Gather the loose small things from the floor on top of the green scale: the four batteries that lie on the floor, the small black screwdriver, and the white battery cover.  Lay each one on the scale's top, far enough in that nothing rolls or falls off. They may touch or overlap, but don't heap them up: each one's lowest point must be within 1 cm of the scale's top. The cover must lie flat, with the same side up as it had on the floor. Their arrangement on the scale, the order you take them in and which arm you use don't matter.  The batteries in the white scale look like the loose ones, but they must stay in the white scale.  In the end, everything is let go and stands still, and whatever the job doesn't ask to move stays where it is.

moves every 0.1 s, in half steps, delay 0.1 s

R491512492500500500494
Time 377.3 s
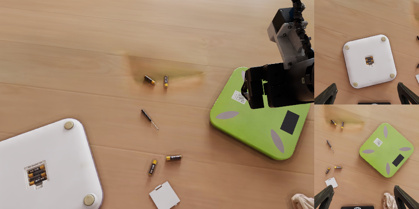C561 R551594309492589544599500517093 L416591281492588547598499519093

R482522486500500500494
R463544470500498500500
R451552459502496500500
R436570446502492500500
R426582444502488500500
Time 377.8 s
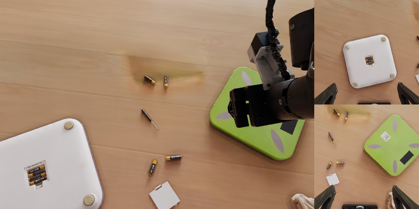C561 R543605301490591540597501523088 L416591281492588547598499519093

R418594440500484500500
R416598442500482500500
R416600444500482500500
R415600446500482500500
R416598450500484500500
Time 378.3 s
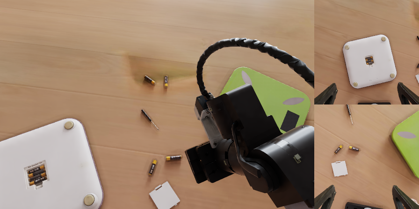C561 R524629284485594530590500544088 L416591281492588547598499519093

R418596452500484502500
R426588462502490502500
R433586470502494502500
R443578480503498505500
R452572486505500505500
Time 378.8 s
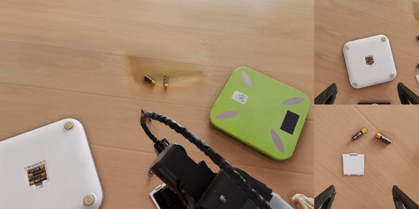C561 R512648272484596523582500557088 L416591281492588547598499519093

R464558497507504508500
R469550502507506508500
R480534508507508508500
R486526509507506506500
R492512511507506504500
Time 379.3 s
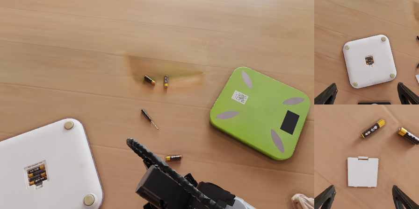C561 R507660269482596523582501558088 L416591281492588547598499519093

R494506507506504501500
R499502506
R502502502
R504502503
R506502501
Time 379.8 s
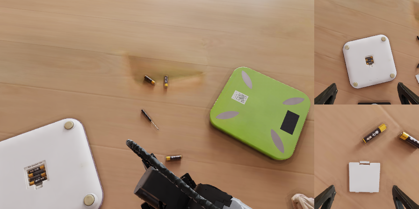C561 R505660270481595525582501557088 L416591281492588547598499519093

R506502501
R506502501
R506502501
R506502501
R504502501
R504504501
R504504499
R504502499
R502502498
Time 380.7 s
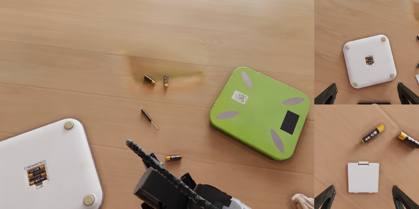C561 R506661270482595526583500556088 L416591281492588547598499519093

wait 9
R500508500
R498512500
R496516501
R493514503
R491512504
R491510504
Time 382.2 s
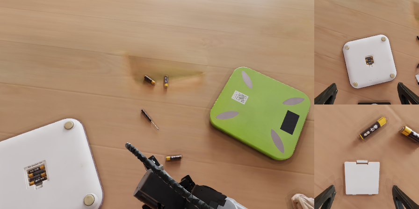C561 R507664269484596525583499556088 L416591281492588547598499519093

R489512506
R491512506
R491512506
R491512506
R491512506503500507500
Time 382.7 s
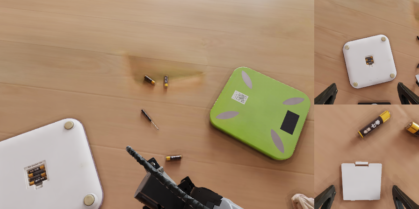C561 R506667269484595525583499556088 L416591281492588547598499519093

R491512506
R495518503
R500500500
R500500500500500500500
R503498496
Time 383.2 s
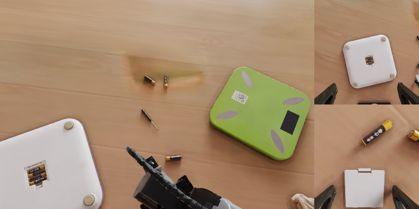C561 R504667271481594528583501556088 L416591281492588547598499519093

R503496496
R503498496
R503502496
R503506496
R503508496498500500495
R503510496498500500495
R503510496498500500489
R503510496498500500491
R505510495496500497460
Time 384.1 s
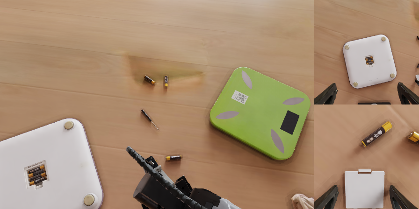C561 R504667271480594529583501556076 L416591281492588547598499519093

R506510493496498497460
R508512491496498497460
R508510491496498497460
R508510491496498497460
R508510491496498497460
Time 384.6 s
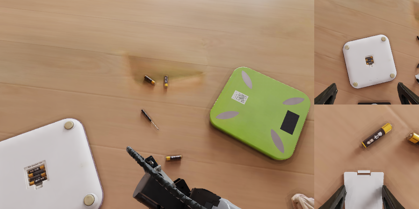C561 R504667271480594529583501556056 L416591281492588547598499519093

R508492491
R508472491
R516440501496502497490
R520410514496506499490
R548404547498514502490
R586418569496520499490
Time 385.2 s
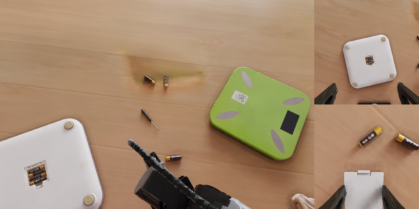C561 R506657275481593530586501551056 L416591281492588547598499519093

R620450582495524495490
R626468583493522494490
R619476588494520499490
R611476597498520502490
R605478604501522504490
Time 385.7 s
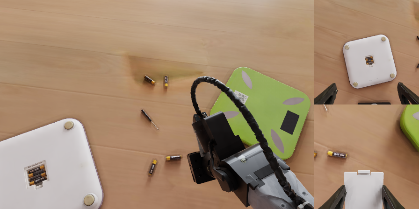C561 R535651294495595530598498522056 L416591281492588547598499519093

R602476609505522505490
R604474620509526506490
R607470626511528504490
R610470631512528502490
R612472629512528502490
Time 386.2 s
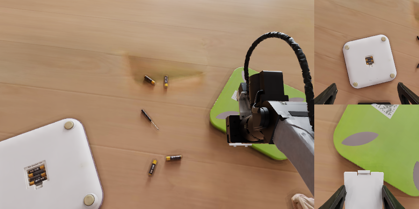C561 R560650315503596528600498496056 L416591281492588547598499519093

R608478620512526502490
R605482612512524502490
R592492597510518502490
R584500587508516502490
R563518568505510503490
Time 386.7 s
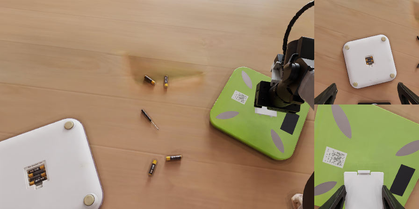C561 R581651336509595530597498477056 L416591281492588547598499519093

R548530553505506503490
R528534534505502503490
R515528526508498502490
R509516524510498500490
R506514520510498502490
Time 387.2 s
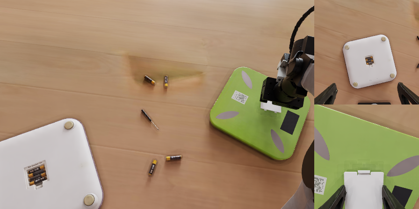C561 R586658340509596528597498474057 L416591281492588547598499519093

R503516513507498504490
R504516511505498503490
R502510511505498503490
R504506511505498503490
R504502509505498503490
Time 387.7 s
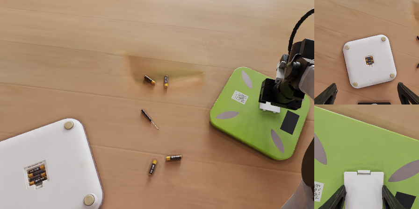C561 R587660341510595530597498474057 L416591281492588547598499519093

R502502509
R503504507
R503504507
R501502506
R503502507
R503502507
R503502507
R501502506
R503502507
R501502506
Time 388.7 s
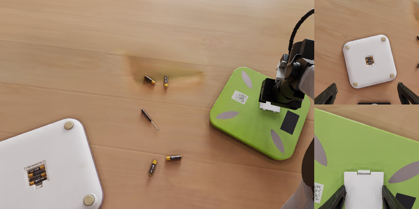C561 R587660342510595531597499474057 L416591281492588547598499519093

R501504504
R501502504
R501504504
R501504504
R501504504
R501504504
R499504504
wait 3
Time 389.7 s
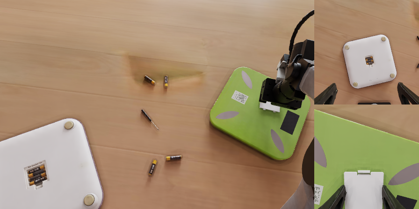C561 R587660342509594532597500474057 L416591281492588547598499519093

hold
hold
hold
hold
R502500500500500500522
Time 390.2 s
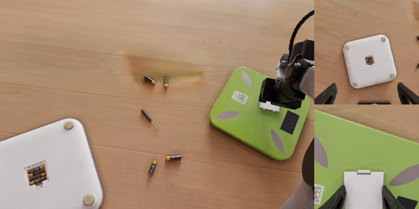C561 R587660342508594532597500475057 L416591281492588547598499519093

R502500500500500500522
R502500500500500500519
hold
hold
hold
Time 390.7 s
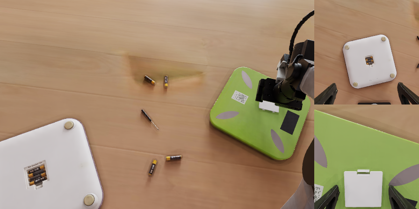C561 R587660342508594532597500475077 L416591281492588547598499519093

R500482500
R500464500
R480438498500494500500
R460412498500490500500
R406416489502478498460
R359424483502466498460
R326448472502454500478
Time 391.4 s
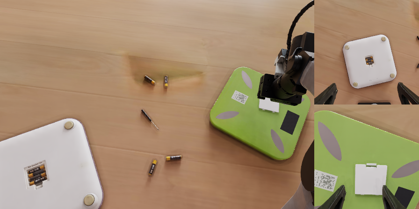C561 R577652342505594533599500484038 L416591281492588547598499519093

R322476463498450500500
R329492458496448499500
R332494463496446499500
R331488467500444500500
R331484469502442500500
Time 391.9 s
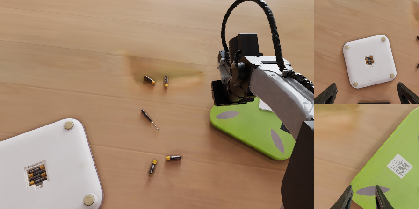C561 R540652336493595529598500522036 L416591281492588547598499519093

R335488468502444500500
R337490468502448500500
R350498475502456502500
R362506484500464502500
R386516489500474500500
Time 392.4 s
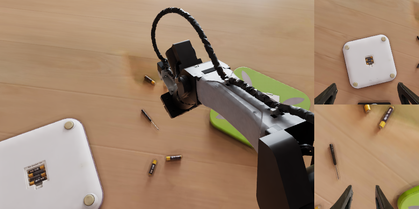C561 R507654329483596524584501555036 L416591281492588547598499519093

R401522494502480500500
R429528498504488501500
R448530504505496503500
R471524510505502503500
R484520509505504503500
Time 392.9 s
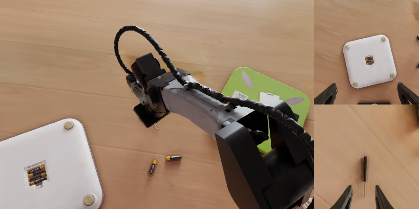C561 R493661327480596521577502564036 L416591281492588547598499519093

R493512505
R496506501
R496500501
hold
hold
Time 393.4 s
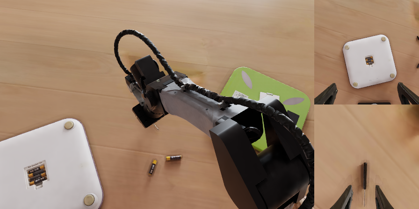C561 R493663328479595523578502563036 L416591281492588547598499519093

hold
hold
hold
hold
hold
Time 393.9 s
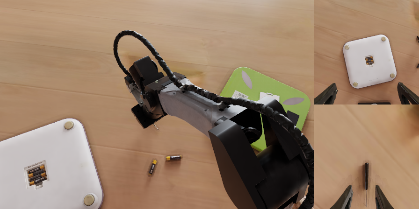C561 R492663328480595523578502562036 L416591281492588547598499519093

hold
R501504504
R501508506500498500500
R500510508
R501514506
R501516506
R499516506
R501518504
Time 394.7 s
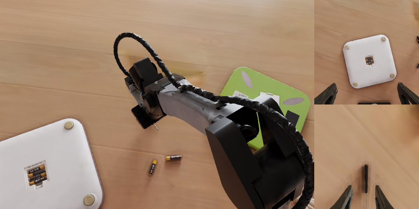C561 R492665328480595523578502562036 L416591281492588547598499519093

R501520504
R501518504
R499518504
R499518504
R502522502
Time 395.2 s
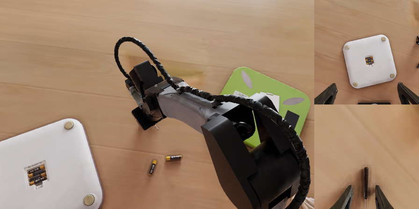C561 R492667328479595524578501562036 L416591281492588547598499519093

R504528501
R507534497
R500500500500500500500
R500500500
hold
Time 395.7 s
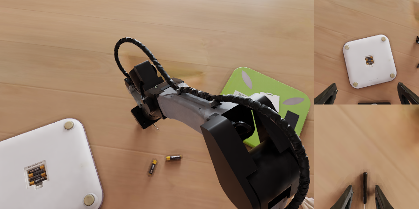C561 R491667330478594526578501562036 L416591281492588547598499519093

hold
R502506498
R502510498
R502512498498500500484
R502512498498500500484
R502512498498500500471
R503512496498500500479
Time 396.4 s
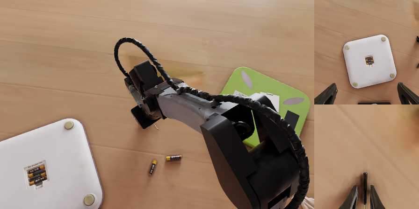C561 R491667330478594526578501562006 L416591281492588547598499519093

R505512497498500498494
R505512495
R505512495
R505512495
R505494495
R505474495
R518442500498504498496
R534410505498510500495
R579394521500524500495
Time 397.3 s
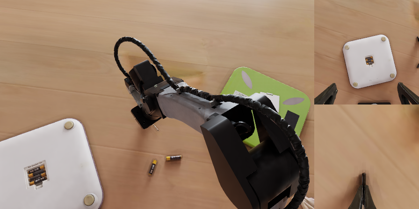C561 R492666329480595523578501562005 L416591281492588547598499519093

R619386539505538503495
R655406549505552503496
R668432547504558501495
R667454543502562500496
R665462540502564500496
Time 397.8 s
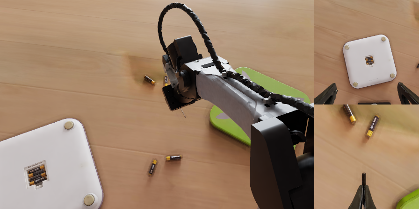C561 R520654338489595529594501533005 L416591281492588547598499519093

R665460540504564501495
R664456546506564501496
R655458549508558500495
R648470547506552499495
R629494537502542500495
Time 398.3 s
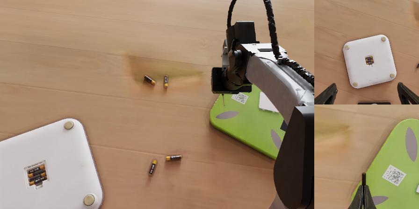C561 R554649348502594534600501492005 L416591281492588547598499519093

R616508530498534500495
R589520523500522500495
R569526521502514498495
R539528516504506499495
R521528519506502499495
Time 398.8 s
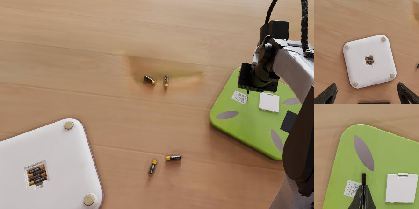C561 R571656351507595530597501475005 L416591281492588547598499519093

R509522514
R508518512
R508510510
R508506510
R506502509
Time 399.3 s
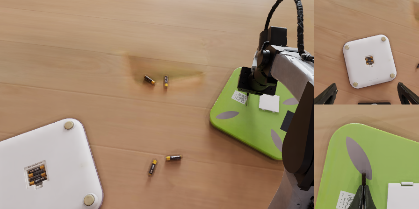C561 R572660352507595531597501475005 L416591281492588547598499519093

R507498508
R507498508
R507498508
R507498508
R507498508
R507498506
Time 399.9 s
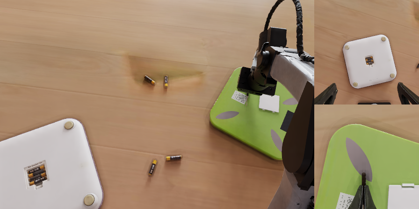C561 R572661352508595531597501475005 L416591281492588547598499519093

R507498506
R505498503
R504498503
hold
hold
R502496502
R502496502
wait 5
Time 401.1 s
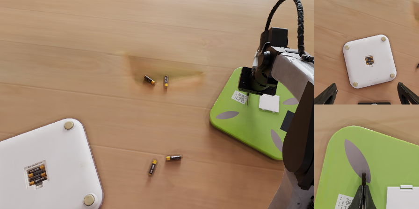C561 R573661352507594532597501475005 L416591281492588547598499519093

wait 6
R500498502500500498521
R500498502500500500521
R500498502500500500516
hold
hold
hold
R498482502
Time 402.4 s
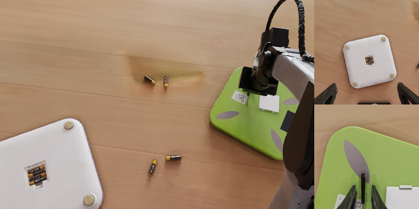C561 R573660353507594532597501475025 L416591281492588547598499519093

R498466500
R483444484498486500500
R465428464498474500500
R431434430496448499515
R403440408498426502515
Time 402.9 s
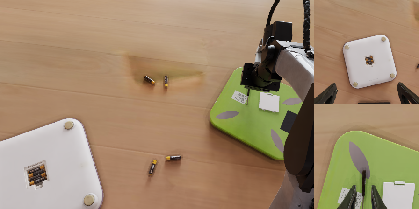C561 R572653351506594533599500483032 L416591281492588547598499519093

R383468396496406501508
R382490398493398503500
R391504404495394503500
R397506407495394503500
R398502409497392504500
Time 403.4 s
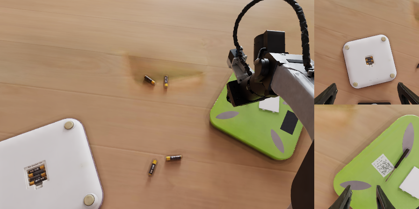C561 R552650334487595529592500540039 L416591281492588547598499519093

R398498409499392504500
R397498405497392504500
R399500397497392504500
R398502393495392503500
R401506387493394505500
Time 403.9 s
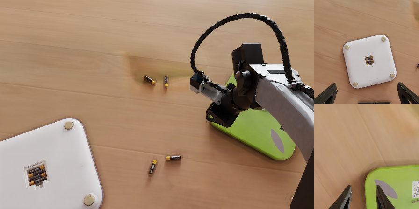C561 R534650320473595516548499588039 L416591281492588547598499519093

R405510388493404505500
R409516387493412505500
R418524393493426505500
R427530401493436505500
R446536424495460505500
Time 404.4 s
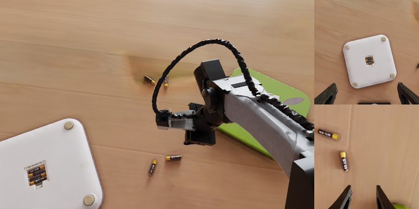C561 R517655304470595497494501600039 L416591281492588547598499519093

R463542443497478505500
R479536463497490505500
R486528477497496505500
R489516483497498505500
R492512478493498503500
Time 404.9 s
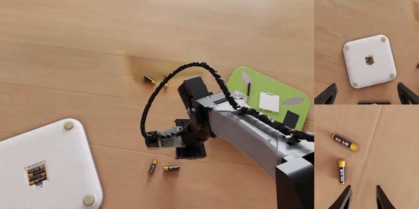C561 R513661300469595497485499599039 L416591281492588547598499519093

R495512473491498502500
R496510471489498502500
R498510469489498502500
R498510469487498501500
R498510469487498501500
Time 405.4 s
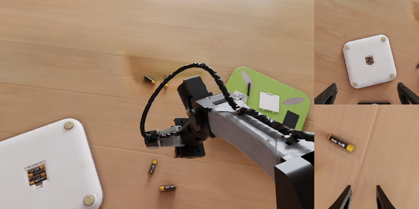C561 R513661300469595498485497599039 L416591281492588547598499519093

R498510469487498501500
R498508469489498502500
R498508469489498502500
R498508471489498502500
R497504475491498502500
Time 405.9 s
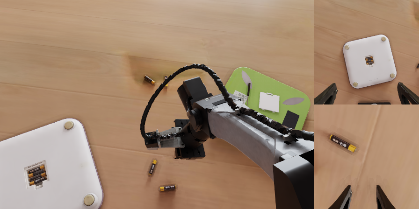C561 R513662299469595497485499599039 L416591281492588547598499519093

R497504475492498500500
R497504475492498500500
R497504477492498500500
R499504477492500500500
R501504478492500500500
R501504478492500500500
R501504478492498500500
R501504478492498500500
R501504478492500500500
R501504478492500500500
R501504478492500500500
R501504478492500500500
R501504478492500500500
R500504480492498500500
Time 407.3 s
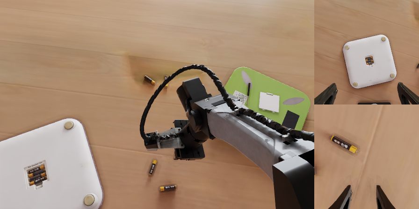C561 R513662299469595496485499599039 L416591281492588547598499519093

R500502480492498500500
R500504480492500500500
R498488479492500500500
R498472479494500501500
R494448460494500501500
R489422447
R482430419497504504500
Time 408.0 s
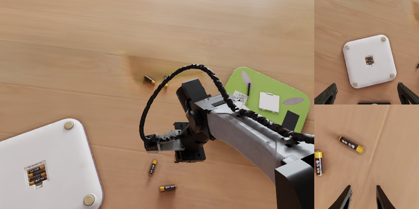C561 R512658295469595494483501599039 L416591281492588547598499519093

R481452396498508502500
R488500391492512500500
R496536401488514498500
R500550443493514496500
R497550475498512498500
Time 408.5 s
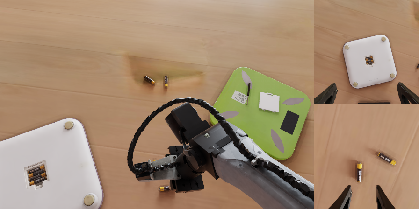C561 R510657275469595491485505599039 L416591281492588547598499519093

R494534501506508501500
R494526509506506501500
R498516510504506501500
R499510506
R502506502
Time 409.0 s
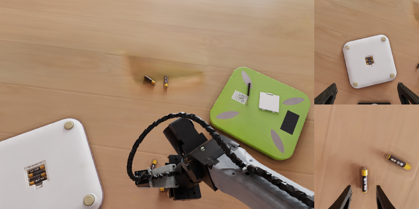C561 R508661276468594493487503599039 L416591281492588547598499519093

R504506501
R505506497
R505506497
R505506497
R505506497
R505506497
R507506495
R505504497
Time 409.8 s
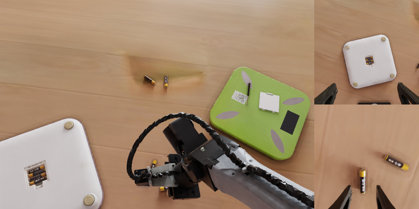C561 R508662276468594494488503599039 L416591281492588547598499519093

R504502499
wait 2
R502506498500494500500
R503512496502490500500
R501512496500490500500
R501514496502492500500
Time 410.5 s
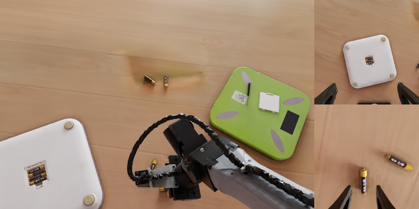C561 R509663275469595492486503599039 L416591281492588547598499519093

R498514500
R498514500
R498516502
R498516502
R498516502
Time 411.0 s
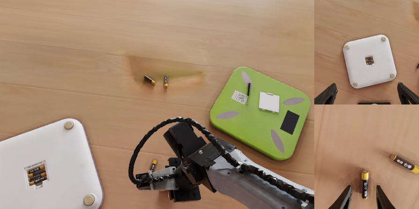C561 R509666275469595492486503599039 L416591281492588547598499519093

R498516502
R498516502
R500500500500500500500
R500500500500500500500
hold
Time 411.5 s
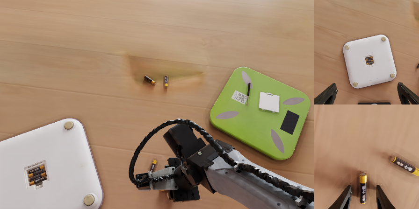C561 R509667275468594493486502599039 L416591281492588547598499519093

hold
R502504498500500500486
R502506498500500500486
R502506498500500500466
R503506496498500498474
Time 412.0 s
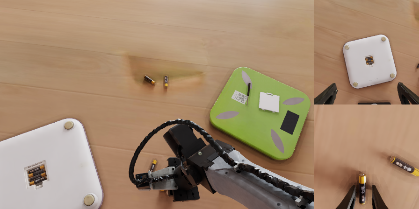C561 R508667276467594495486501599009 L416591281492588547598499519093

R503504495498500498491
R503504495496500497491
R505504495496500497491
R503488495
R503470495
R516438503498510498491
R525408515500518500491
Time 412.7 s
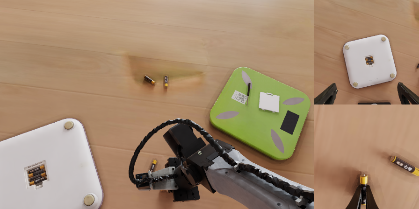C561 R509665275469595493486503599009 L416591281492588547598499519093

R565404540502544500491
R605418554498564500491
R630450553493580496491
R630468552493584496491
R618476551494586499491
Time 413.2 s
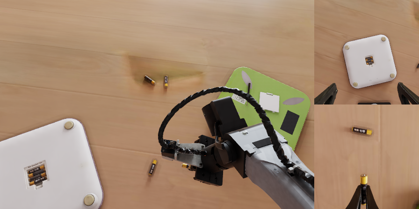C561 R527652288468594508529501596009 L416591281492588547598499519093

R611476558498588500491
R605476563502590500491
R605476567502592498491
R608480569502594498491
R611480576504594499491
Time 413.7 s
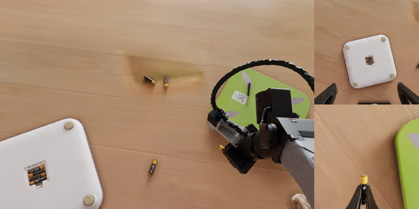C561 R549651298478595521578504563009 L416591281492588547598499519093

R618478582507596497491
R623478585509598496491
R627480588509594496491
R631482586509590496491
R626490581509578494491
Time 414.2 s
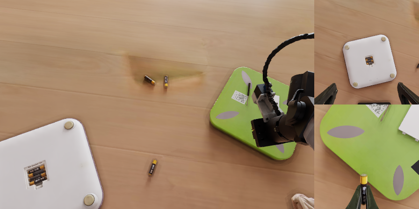C561 R571650312495596527600503508009 L416591281492588547598499519093

R617496575509568494491
R594512560509548494491
R575522550509534494491
R550526535509520494491
R533524529509512494491
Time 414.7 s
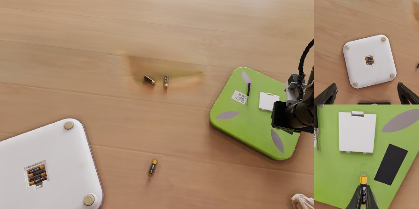C561 R587657321504596526598502478009 L416591281492588547598499519093

R523514525509506494491
R517514516507504495491
R514512511505504495491
R512510509505504495491
R512506509505504495491
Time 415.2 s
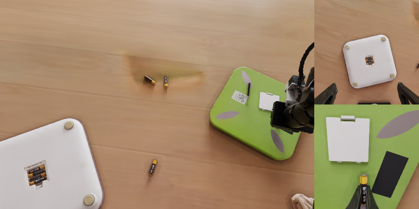C561 R588660323505596529597502477009 L416591281492588547598499519093

R512502509505502497491
R513500507
R511500506
R511498506
R511498506
R511498506
R511498506
R511498506
R511498506
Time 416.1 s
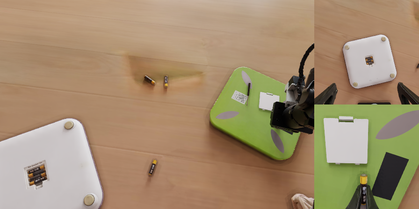C561 R588660323506595530597502476009 L416591281492588547598499519093

R507498504
R505498503
R504498503
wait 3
R502498500500500498519
R502498500500500498519
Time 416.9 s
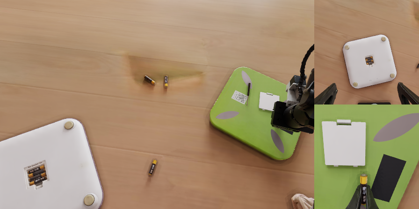C561 R589660324506595531597501476012 L416591281492588547598499519093

R502498500500500500516
R500500500
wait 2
R500482502
R500466502
R482440508
R466418515500498498500
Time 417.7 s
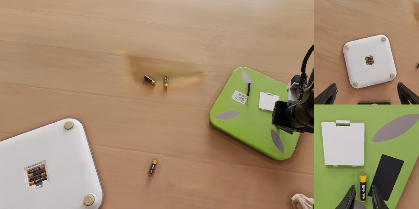C561 R590658324506595530597501475027 L416591281492588547598499519093

R418424532500494498512
R374436545502492500512
R346462552500490502507
R344480551498494502500
R352492553498496502500
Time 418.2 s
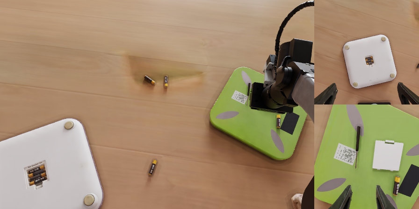C561 R566649335504594532599501486039 L416591281492588547598499519093

R356502556496496501500
R356506556496496501500
R355502558498496500500
R357502558498496500500
R362504555498496498500
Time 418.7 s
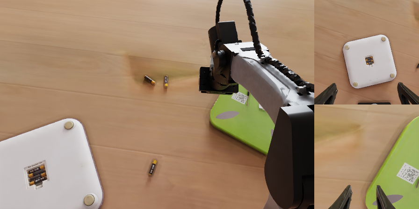C561 R533651348500595532600501497039 L416591281492588547598499519093

R377510550496498497500
R391518543495500497500
R415528535495502497500
R431536529495502497500
R458542518495504497500
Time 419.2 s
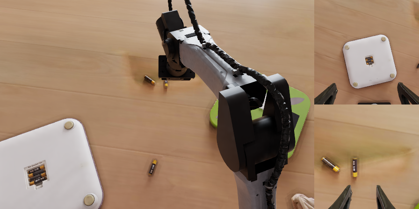C561 R510656360498595532600502501039 L416591281492588547598499519093

R472542515495504497500
R486534509497504495500
R492524509
R493510503
R493498505
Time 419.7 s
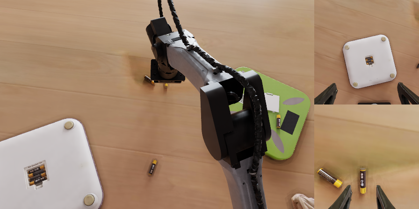C561 R507664362500596529600500500039 L416591281492588547598499519093

R491494504
R491494504
R491494504
R491494504
R491494504
R491496502
R496500501
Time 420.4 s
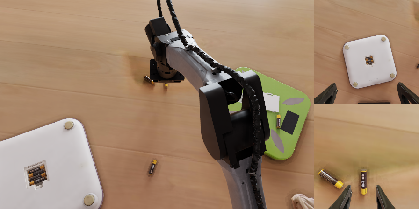C561 R506663363500595531600500500039 L416591281492588547598499519093

hold
R502504498
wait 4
R505506497500498500500
R505512495500496500500
R506514493
R506514493
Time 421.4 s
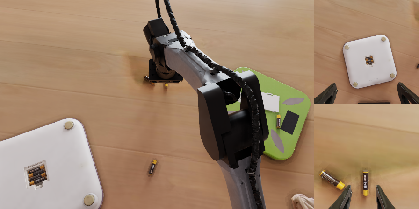C561 R506665362501595530600499500039 L416591281492588547598499519093

R504510499
R502508500
R502512498
R502516498
R503518496
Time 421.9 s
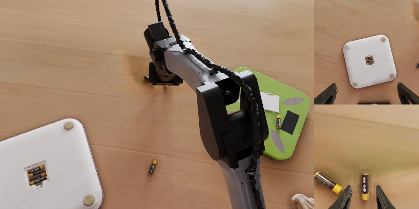C561 R506667362500595531600500500039 L416591281492588547598499519093

R503520496
R503524496
R505526495
R500500500500500500500
R500500500
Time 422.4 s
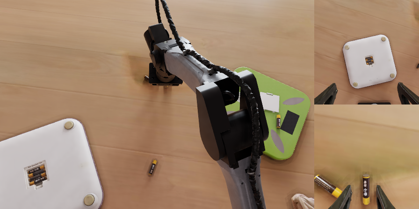C561 R506667363500594533600501500039 L416591281492588547598499519093

hold
hold
R505502497
R505502497
R505506497498500500486
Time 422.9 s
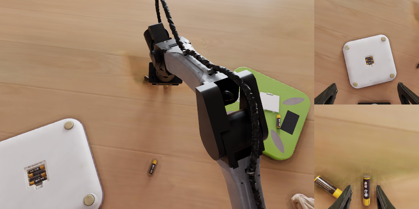C561 R506667363500594533600501500039 L416591281492588547598499519093

R503512496500500500486
R503512496500500500466
R503512496500500500474
R505512495498500500491
R506512493496500499492
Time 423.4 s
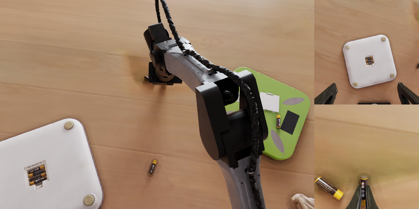C561 R506667364499594534600501500009 L416591281492588547598499519093

R506512493496500499492
R504494489
R505474485
R516444471
R529414457498502500492
R570398439500506500492
R605388428504510501492
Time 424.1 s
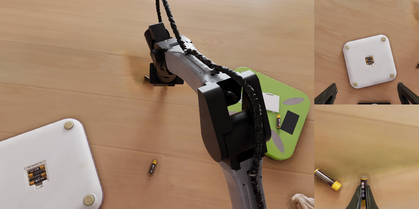C561 R508662359501595531600500500009 L416591281492588547598499519093

R642410425504514501492
R660436429504516501492
R659462431504514501492
R648472435505512503492
R641472439507508504492
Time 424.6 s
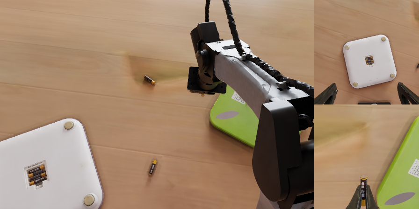C561 R541652343507596528599498484009 L416591281492588547598499519093

R640468443509508504492
R634470446509504504492
R626478446510502502492
R606490453510498502492
R591500458508496502492
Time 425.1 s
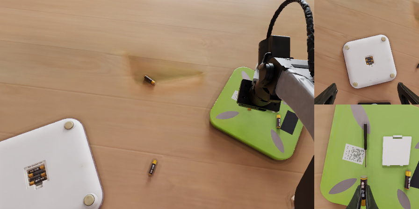C561 R572650331510595528596498472009 L416591281492588547598499519093

R565514471508492502492
R547524479510490502492
R520528492510488502492
R506528501512490502492
R498520510512490502492
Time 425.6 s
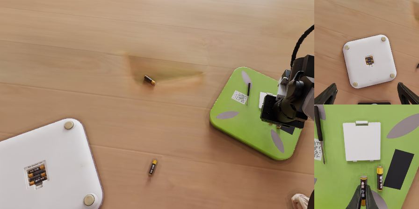C561 R582657325510595528596498472009 L416591281492588547598499519093

R496518509510492502492
R496514507507494504492
R495514503505496503492
R496510501504496503492
R494508499
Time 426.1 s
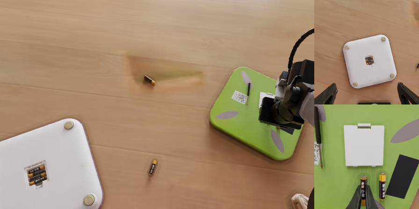C561 R582659326510595531596498473009 L416591281492588547598499519093

R494506499
R495504497
R495504497
R495504497
R495504497
R495504497
R495504497
R495504497
R495504497
hold
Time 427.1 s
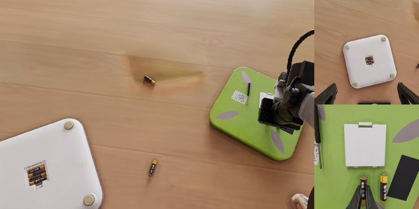C561 R582660326509595531597499474009 L416591281492588547598499519093

hold
R500496502
R500496500
R502496500
hold
R500496500
R500496500
hold
R500496500
R500496500
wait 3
R500496500502500500520
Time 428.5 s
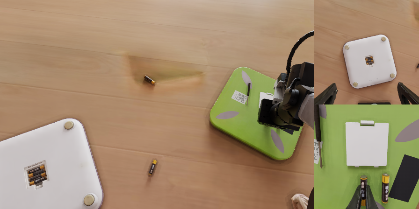C561 R581660326508595531597500475009 L416591281492588547598499519093

R500496500502500500520
R500496500502500500515
R502496500
R502494502
R502494502
R500478502
R500460502
R481434510500494500500
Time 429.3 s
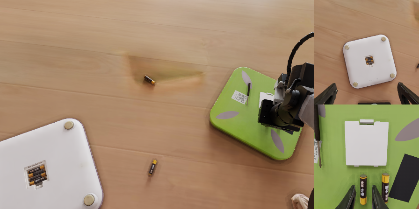C561 R581660325508595531597501475027 L416591281492588547598499519093

R463414519500488500500
R416424540500474500512
R370450547496462499512
R340482551492448500507
R338502552490444500500
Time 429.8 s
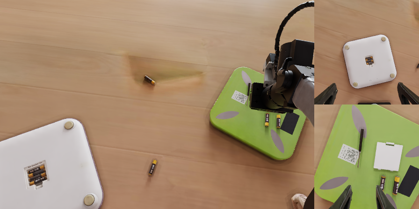C561 R564646335502593536600500495039 L416591281492588547598499519093

R347516556490440500500
R347520556490434500500
R343516559492430498500
R340512561492428498500
R341514557492430498500
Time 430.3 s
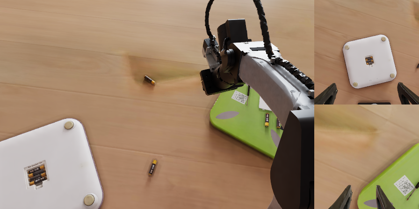C561 R532648348487594532593500537039 L416591281492588547598499519093

R344520551490432498500
R359530540489442496500
R373538533489450496500
R396550519487462495500
R414558513487470495500
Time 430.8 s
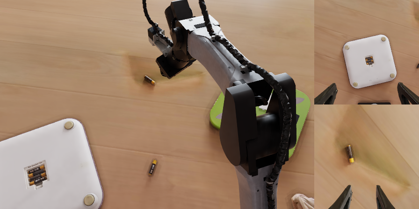C561 R503651362477594527573499568039 L416591281492588547598499519093

R440564504487480495500
R457566501489488496500
R475558495488494498500
R483548494492498498500
R487532493494498499500
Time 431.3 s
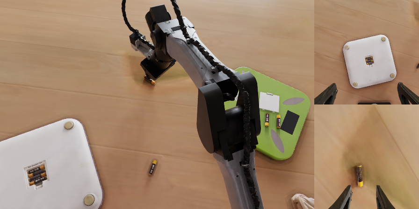C561 R496659364476595522568500574039 L416591281492588547598499519093

R487524493
R487522493
R487524493494498499500
R488524491494498499500
R488524491494498499500
R489522494494498499500
R489522494494498499500
R489522494494498499500
R489522492494498499500
R489522492494498499500
R490520490494498499500
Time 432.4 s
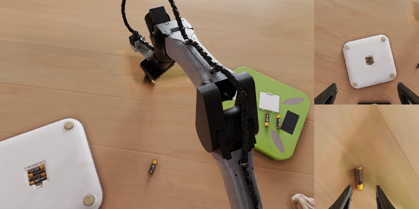C561 R495660365476595522567500574039 L416591281492588547598499519093

R491516492
R493514492
R493514492
R493514492
R493514492
R493514492
R493512492
R495510493
R495508495
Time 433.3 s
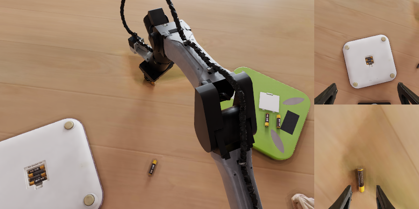C561 R494661364476595521567501574039 L416591281492588547598499519093

R495508495
R495508495
R497508493
R495510493
R497508493
R497506495
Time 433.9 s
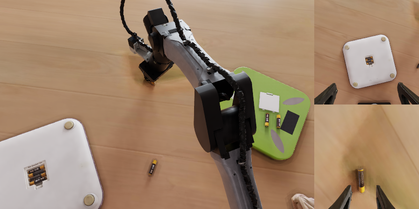C561 R494662364476595520567501574039 L416591281492588547598499519093

R497506495
R497506495
R495512493498488500500
R496516491498474500500
R496518491498474500500
R498520491496482499500
R499520494498490500500
R501518496
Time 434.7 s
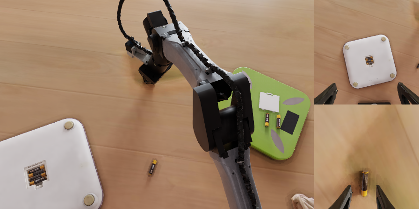C561 R493664363474595517558501581039 L416591281492588547598499519093

R503522496
R503526496
R502526498
R500522500
R500526500
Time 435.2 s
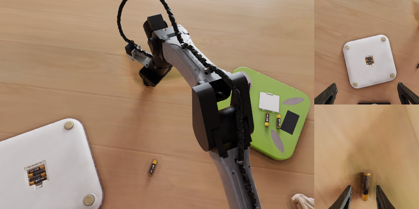C561 R493666363474595517558501582039 L416591281492588547598499519093

R502528498
R502528498
R500500500500500500500
R500500500
hold
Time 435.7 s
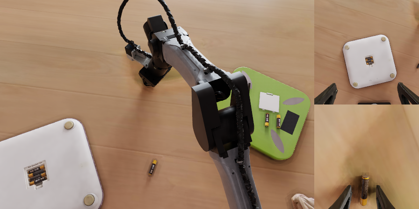C561 R493667363473595518557501582039 L416591281492588547598499519093

hold
R502504498
R505506497
R505512497498500500487
R502516498500500500487
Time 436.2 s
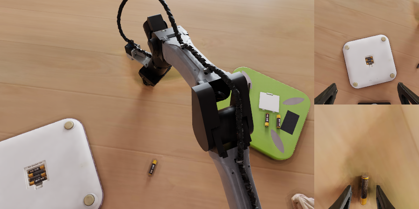C561 R493667363473595518557501582034 L416591281492588547598499519093

R502516498500500500466
R502516498500500500473
R505514497500500500491
R505514497498500498491
R505514497498500498491
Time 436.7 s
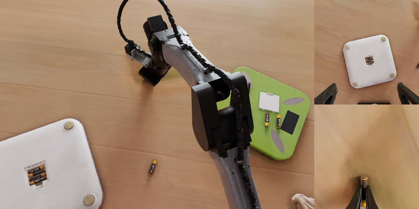C561 R492667364473594518557501582009 L416591281492588547598499519093

R508494493
R514476491
R532446482498508498491
R549416471498514498491
R590398451500532500491
R627388447504550501492
R657404445508570500491
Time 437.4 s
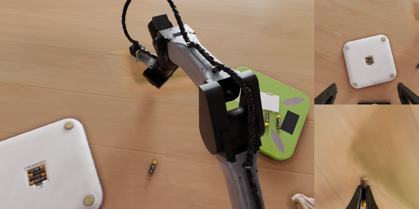C561 R502660354476596514565505576009 L416591281492588547598499519093

R664424456515582499491
R662452456515590499491
R660466456513594499491
R662468456513596499491
R666466457515596497491
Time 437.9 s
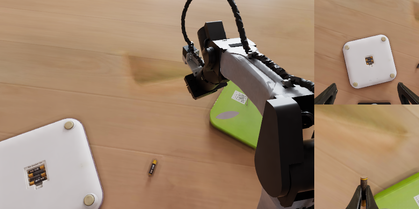C561 R535653341489597523595503533009 L416591281492588547598499519093

R660468456515588497491
R653474454513580495491
R633486458513564497492
R619498459511552494492
R592514468509536496492
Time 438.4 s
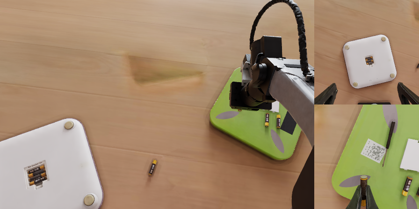C561 R563652331502596527599502485009 L416591281492588547598499519093

R574524479509524494492
R544526493511514494492
R526526503511506494491
R514516509511504494491
R512512511509502494491
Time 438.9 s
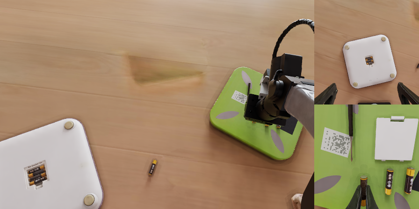C561 R571658327505596528597502476009 L416591281492588547598499519093

R512512509507502495491
R511514504505502495491
R510512500503502495491
R511508498503502495491
R511504498
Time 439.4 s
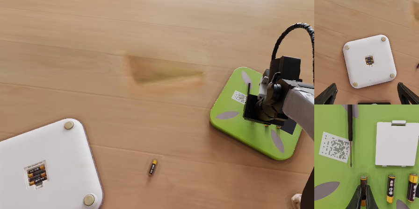C561 R571660328505595530597502476009 L416591281492588547598499519093

R511504498
R509504496
R509504496
R509504496
R509502496
R509502496
R509502498
R509502498
R509502496
R509502496
R509502498
R509502496
R509502496
R509502496
R509502496
R509502496
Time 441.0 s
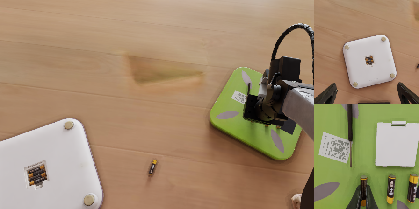C561 R571660328505595530597502476009 L416591281492588547598499519093

R509500498
R508496502
R507494504
R507494504
R506496501
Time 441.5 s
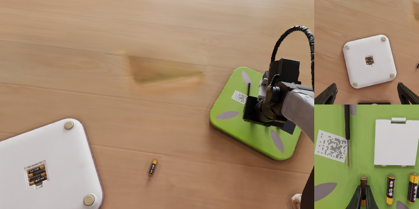C561 R572661328507595530597501476009 L416591281492588547598499519093

R506496501
R504496501
R504496501
R504496501502502500519
R504496501502502500519
R504496501502502500516
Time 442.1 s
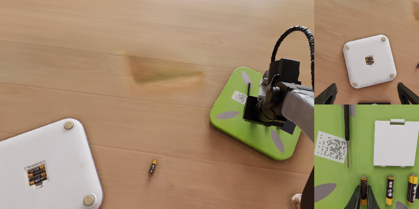C561 R572661328507595531597501475026 L416591281492588547598499519093

R504496501
R502496500
R502496500
R500480500
R500466500
R487440493
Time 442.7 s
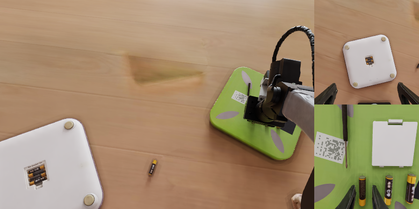C561 R572661328507595530597501475027 L416591281492588547598499519093

R475414491
R432416474502502498512
R394436451500504500512
R362470428496506501507
R359496412491512502500
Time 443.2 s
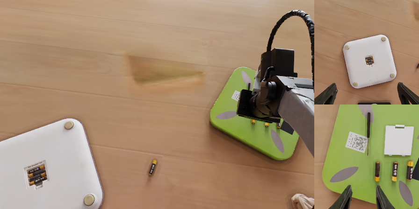C561 R557648324506594534598501479039 L416591281492588547598499519093

R368510409492518500500
R373508414494522499500
R376506419496526497500
R379504422498526498500
R387506423500528498500
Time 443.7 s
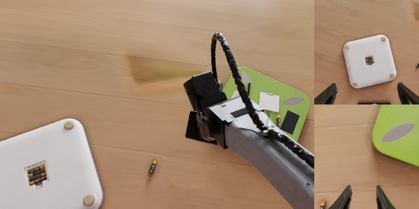C561 R525650308505595531598501479039 L416591281492588547598499519093

R394510429499528496500
R406516440499528496500
R412516451501526496500
R432522461503524496500
R443528468503520496500
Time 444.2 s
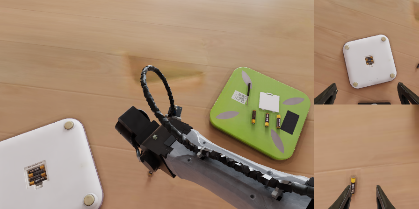C561 R502655295507596529596501473039 L416591281492588547598499519093

R465534481505516495500
R475534491505512497500
R487526501507510497500
R495522505507508497500
R504516503505504497500
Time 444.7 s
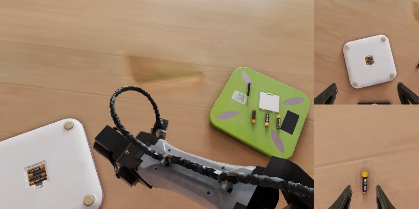C561 R496661292509595528594501467039 L416591281492588547598499519093

R506510499503504495500
R509506498504502493500
R509504498502502492500
R509504498502502492500
R511504496502502492500
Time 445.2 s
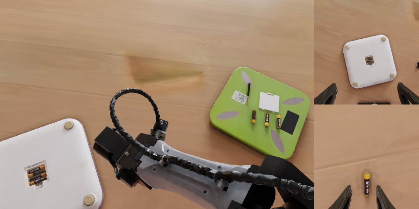C561 R496662292508595529594502466039 L416591281492588547598499519093

R509504498502500492500
R509504498502500492500
R511504496502500492500
R511504496502500492500
R511504496502500492500
R511504496502500492500
R511502496502500492500
R509502496502500492500
R509502496499500494500
R509502498501502494500
R509502498499502494500
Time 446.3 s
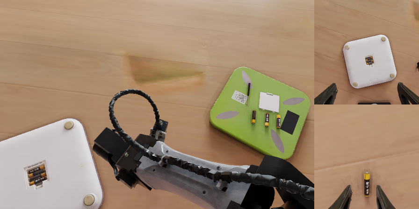C561 R496662292509595530594501466039 L416591281492588547598499519093

R509502498499502494500
R509502498
R509502498
R509502498
R507502497
R505500497
R502498498
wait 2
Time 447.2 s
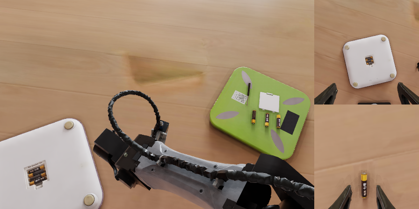C561 R497663292512595529594499466039 L416591281492588547598499519093

R499500496502496500500
R498504491502494500500
R498508489500494500500
R497512493
R496514499
R496518499
R498522500
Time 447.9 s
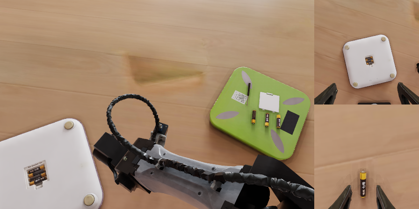C561 R497665290512595529594499467039 L416591281492588547598499519093

R498522500
R498520500
R496520499
R496522499
R496522499
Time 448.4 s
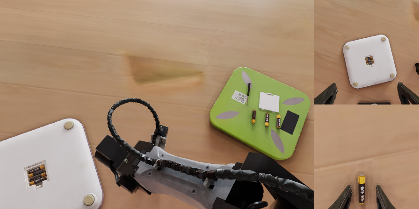C561 R498667290512595530594499467039 L416591281492588547598499519093

R500500500500500500500
R500500500
hold
hold
R498504500500500500486
R498506500500500500486
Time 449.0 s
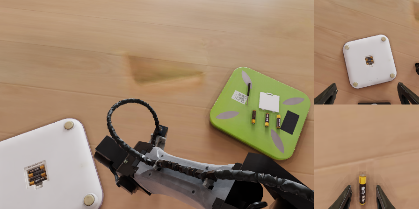C561 R497667291512595530594499467034 L416591281492588547598499519093

R500506500500500500466
R500506500500500500473
R502506498500500500491
R502506498500500500492
R500506498500500500492
R500488498
R502472498
R511442504
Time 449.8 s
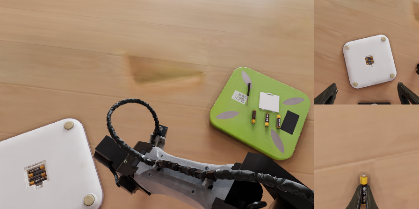C561 R498667290512595530594498467009 L416591281492588547598499519093

R518412512
R555400538501496504492
R594408558
R631436570498492500492
R637462567495486497492
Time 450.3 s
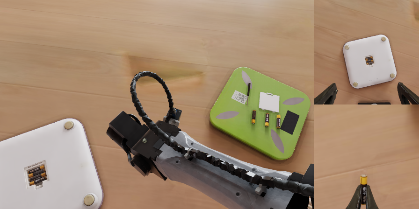C561 R510651301512594532593502462009 L416591281492588547598499519093

R634482565495478497492
R627488567494474499492
R619488574497472504492
R612484582503470507492
R601484586507470508492
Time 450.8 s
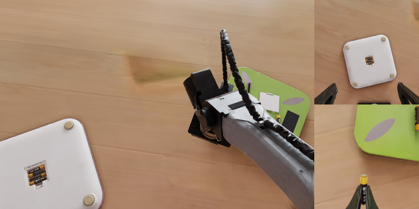C561 R542650313515596525593496463009 L416591281492588547598499519093

R591484592509472508492
R575496589509472508492
R567502581511476506492
R547516567511478506492
R533526558513482507492
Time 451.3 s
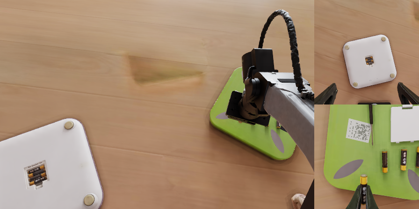C561 R562653325511596524595497468009 L416591281492588547598499519093

R513528548513484505492
R500526539513488505492
R492518531513490505492
R492518521511492504492
R492514517509494506492
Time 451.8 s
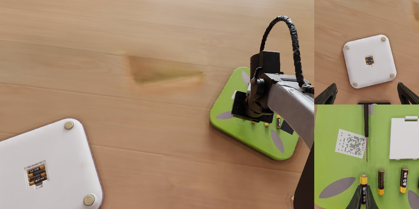C561 R565659329510596526596497472009 L416591281492588547598499519093

R492510517509494506492
R492506517509494506492
R493502515509494506492
R493502513507496506492
R493500513507496506492
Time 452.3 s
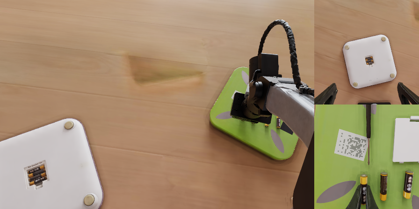C561 R564660329510596527596498473009 L416591281492588547598499519093

R494500511507496506492
R494500511507496506492
R494500511507496506492
R494500511507496506492
R494500511507496506492
R496500511505496503492
R498498510505498503492
R499498506
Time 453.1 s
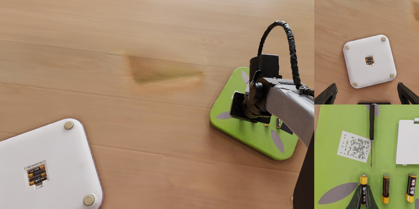C561 R564660330508595529597500474009 L416591281492588547598499519093

hold
hold
hold
hold
R500498500500500500520
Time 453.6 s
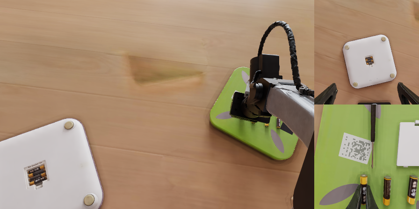C561 R564660331507595530597501474009 L416591281492588547598499519093

R500498500500500500520
R500498500500500500515
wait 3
R499482496
R498468491
R495434483505500497500
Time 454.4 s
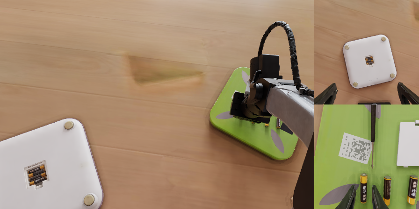C561 R563661330507595529597501474027 L416591281492588547598499519093

R495400476513500497500
R494366470524500493540
R496354462530500492540
R496374458522500492540
R497400454512500492526
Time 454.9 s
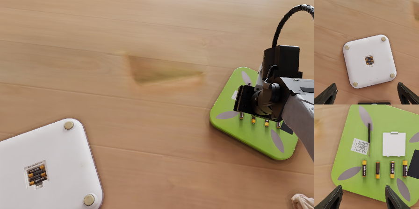C561 R563636326509588546597503475076 L416591281492588547598499519093

R498438463501500494516
R497452473
R499466484
R500474490
R499480496
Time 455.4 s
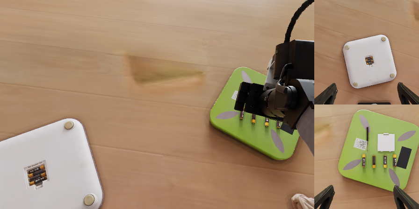C561 R563630321510589545597502475092 L416591281492588547598499519093

R500480498
R500478500
R500478502
R500478502
R500478502
R500478502
R500478502
R500478502
R502478502
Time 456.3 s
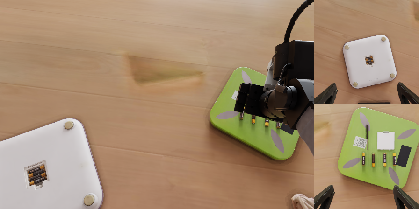C561 R563629320510589545597501475092 L416591281492588547598499519093

R502484502
R502494500
hold
hold
hold
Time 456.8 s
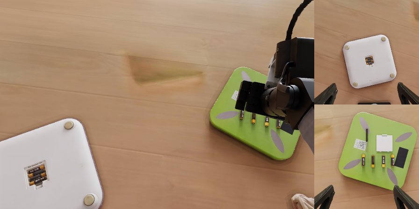C561 R563627321511588546597501475092 L416591281492588547598499519093

hold
hold
hold
hold
hold
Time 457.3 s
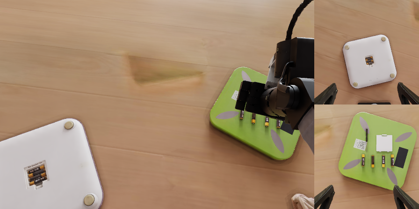C561 R563627321511588546597501475092 L416591281492588547598499519093

hold
hold
hold
hold
hold
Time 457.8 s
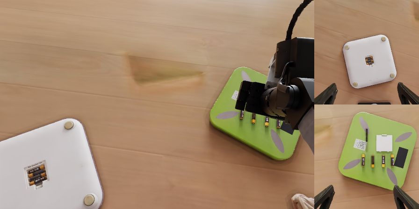C561 R563627321511588546597501475092 L416591281492588547598499519093

done
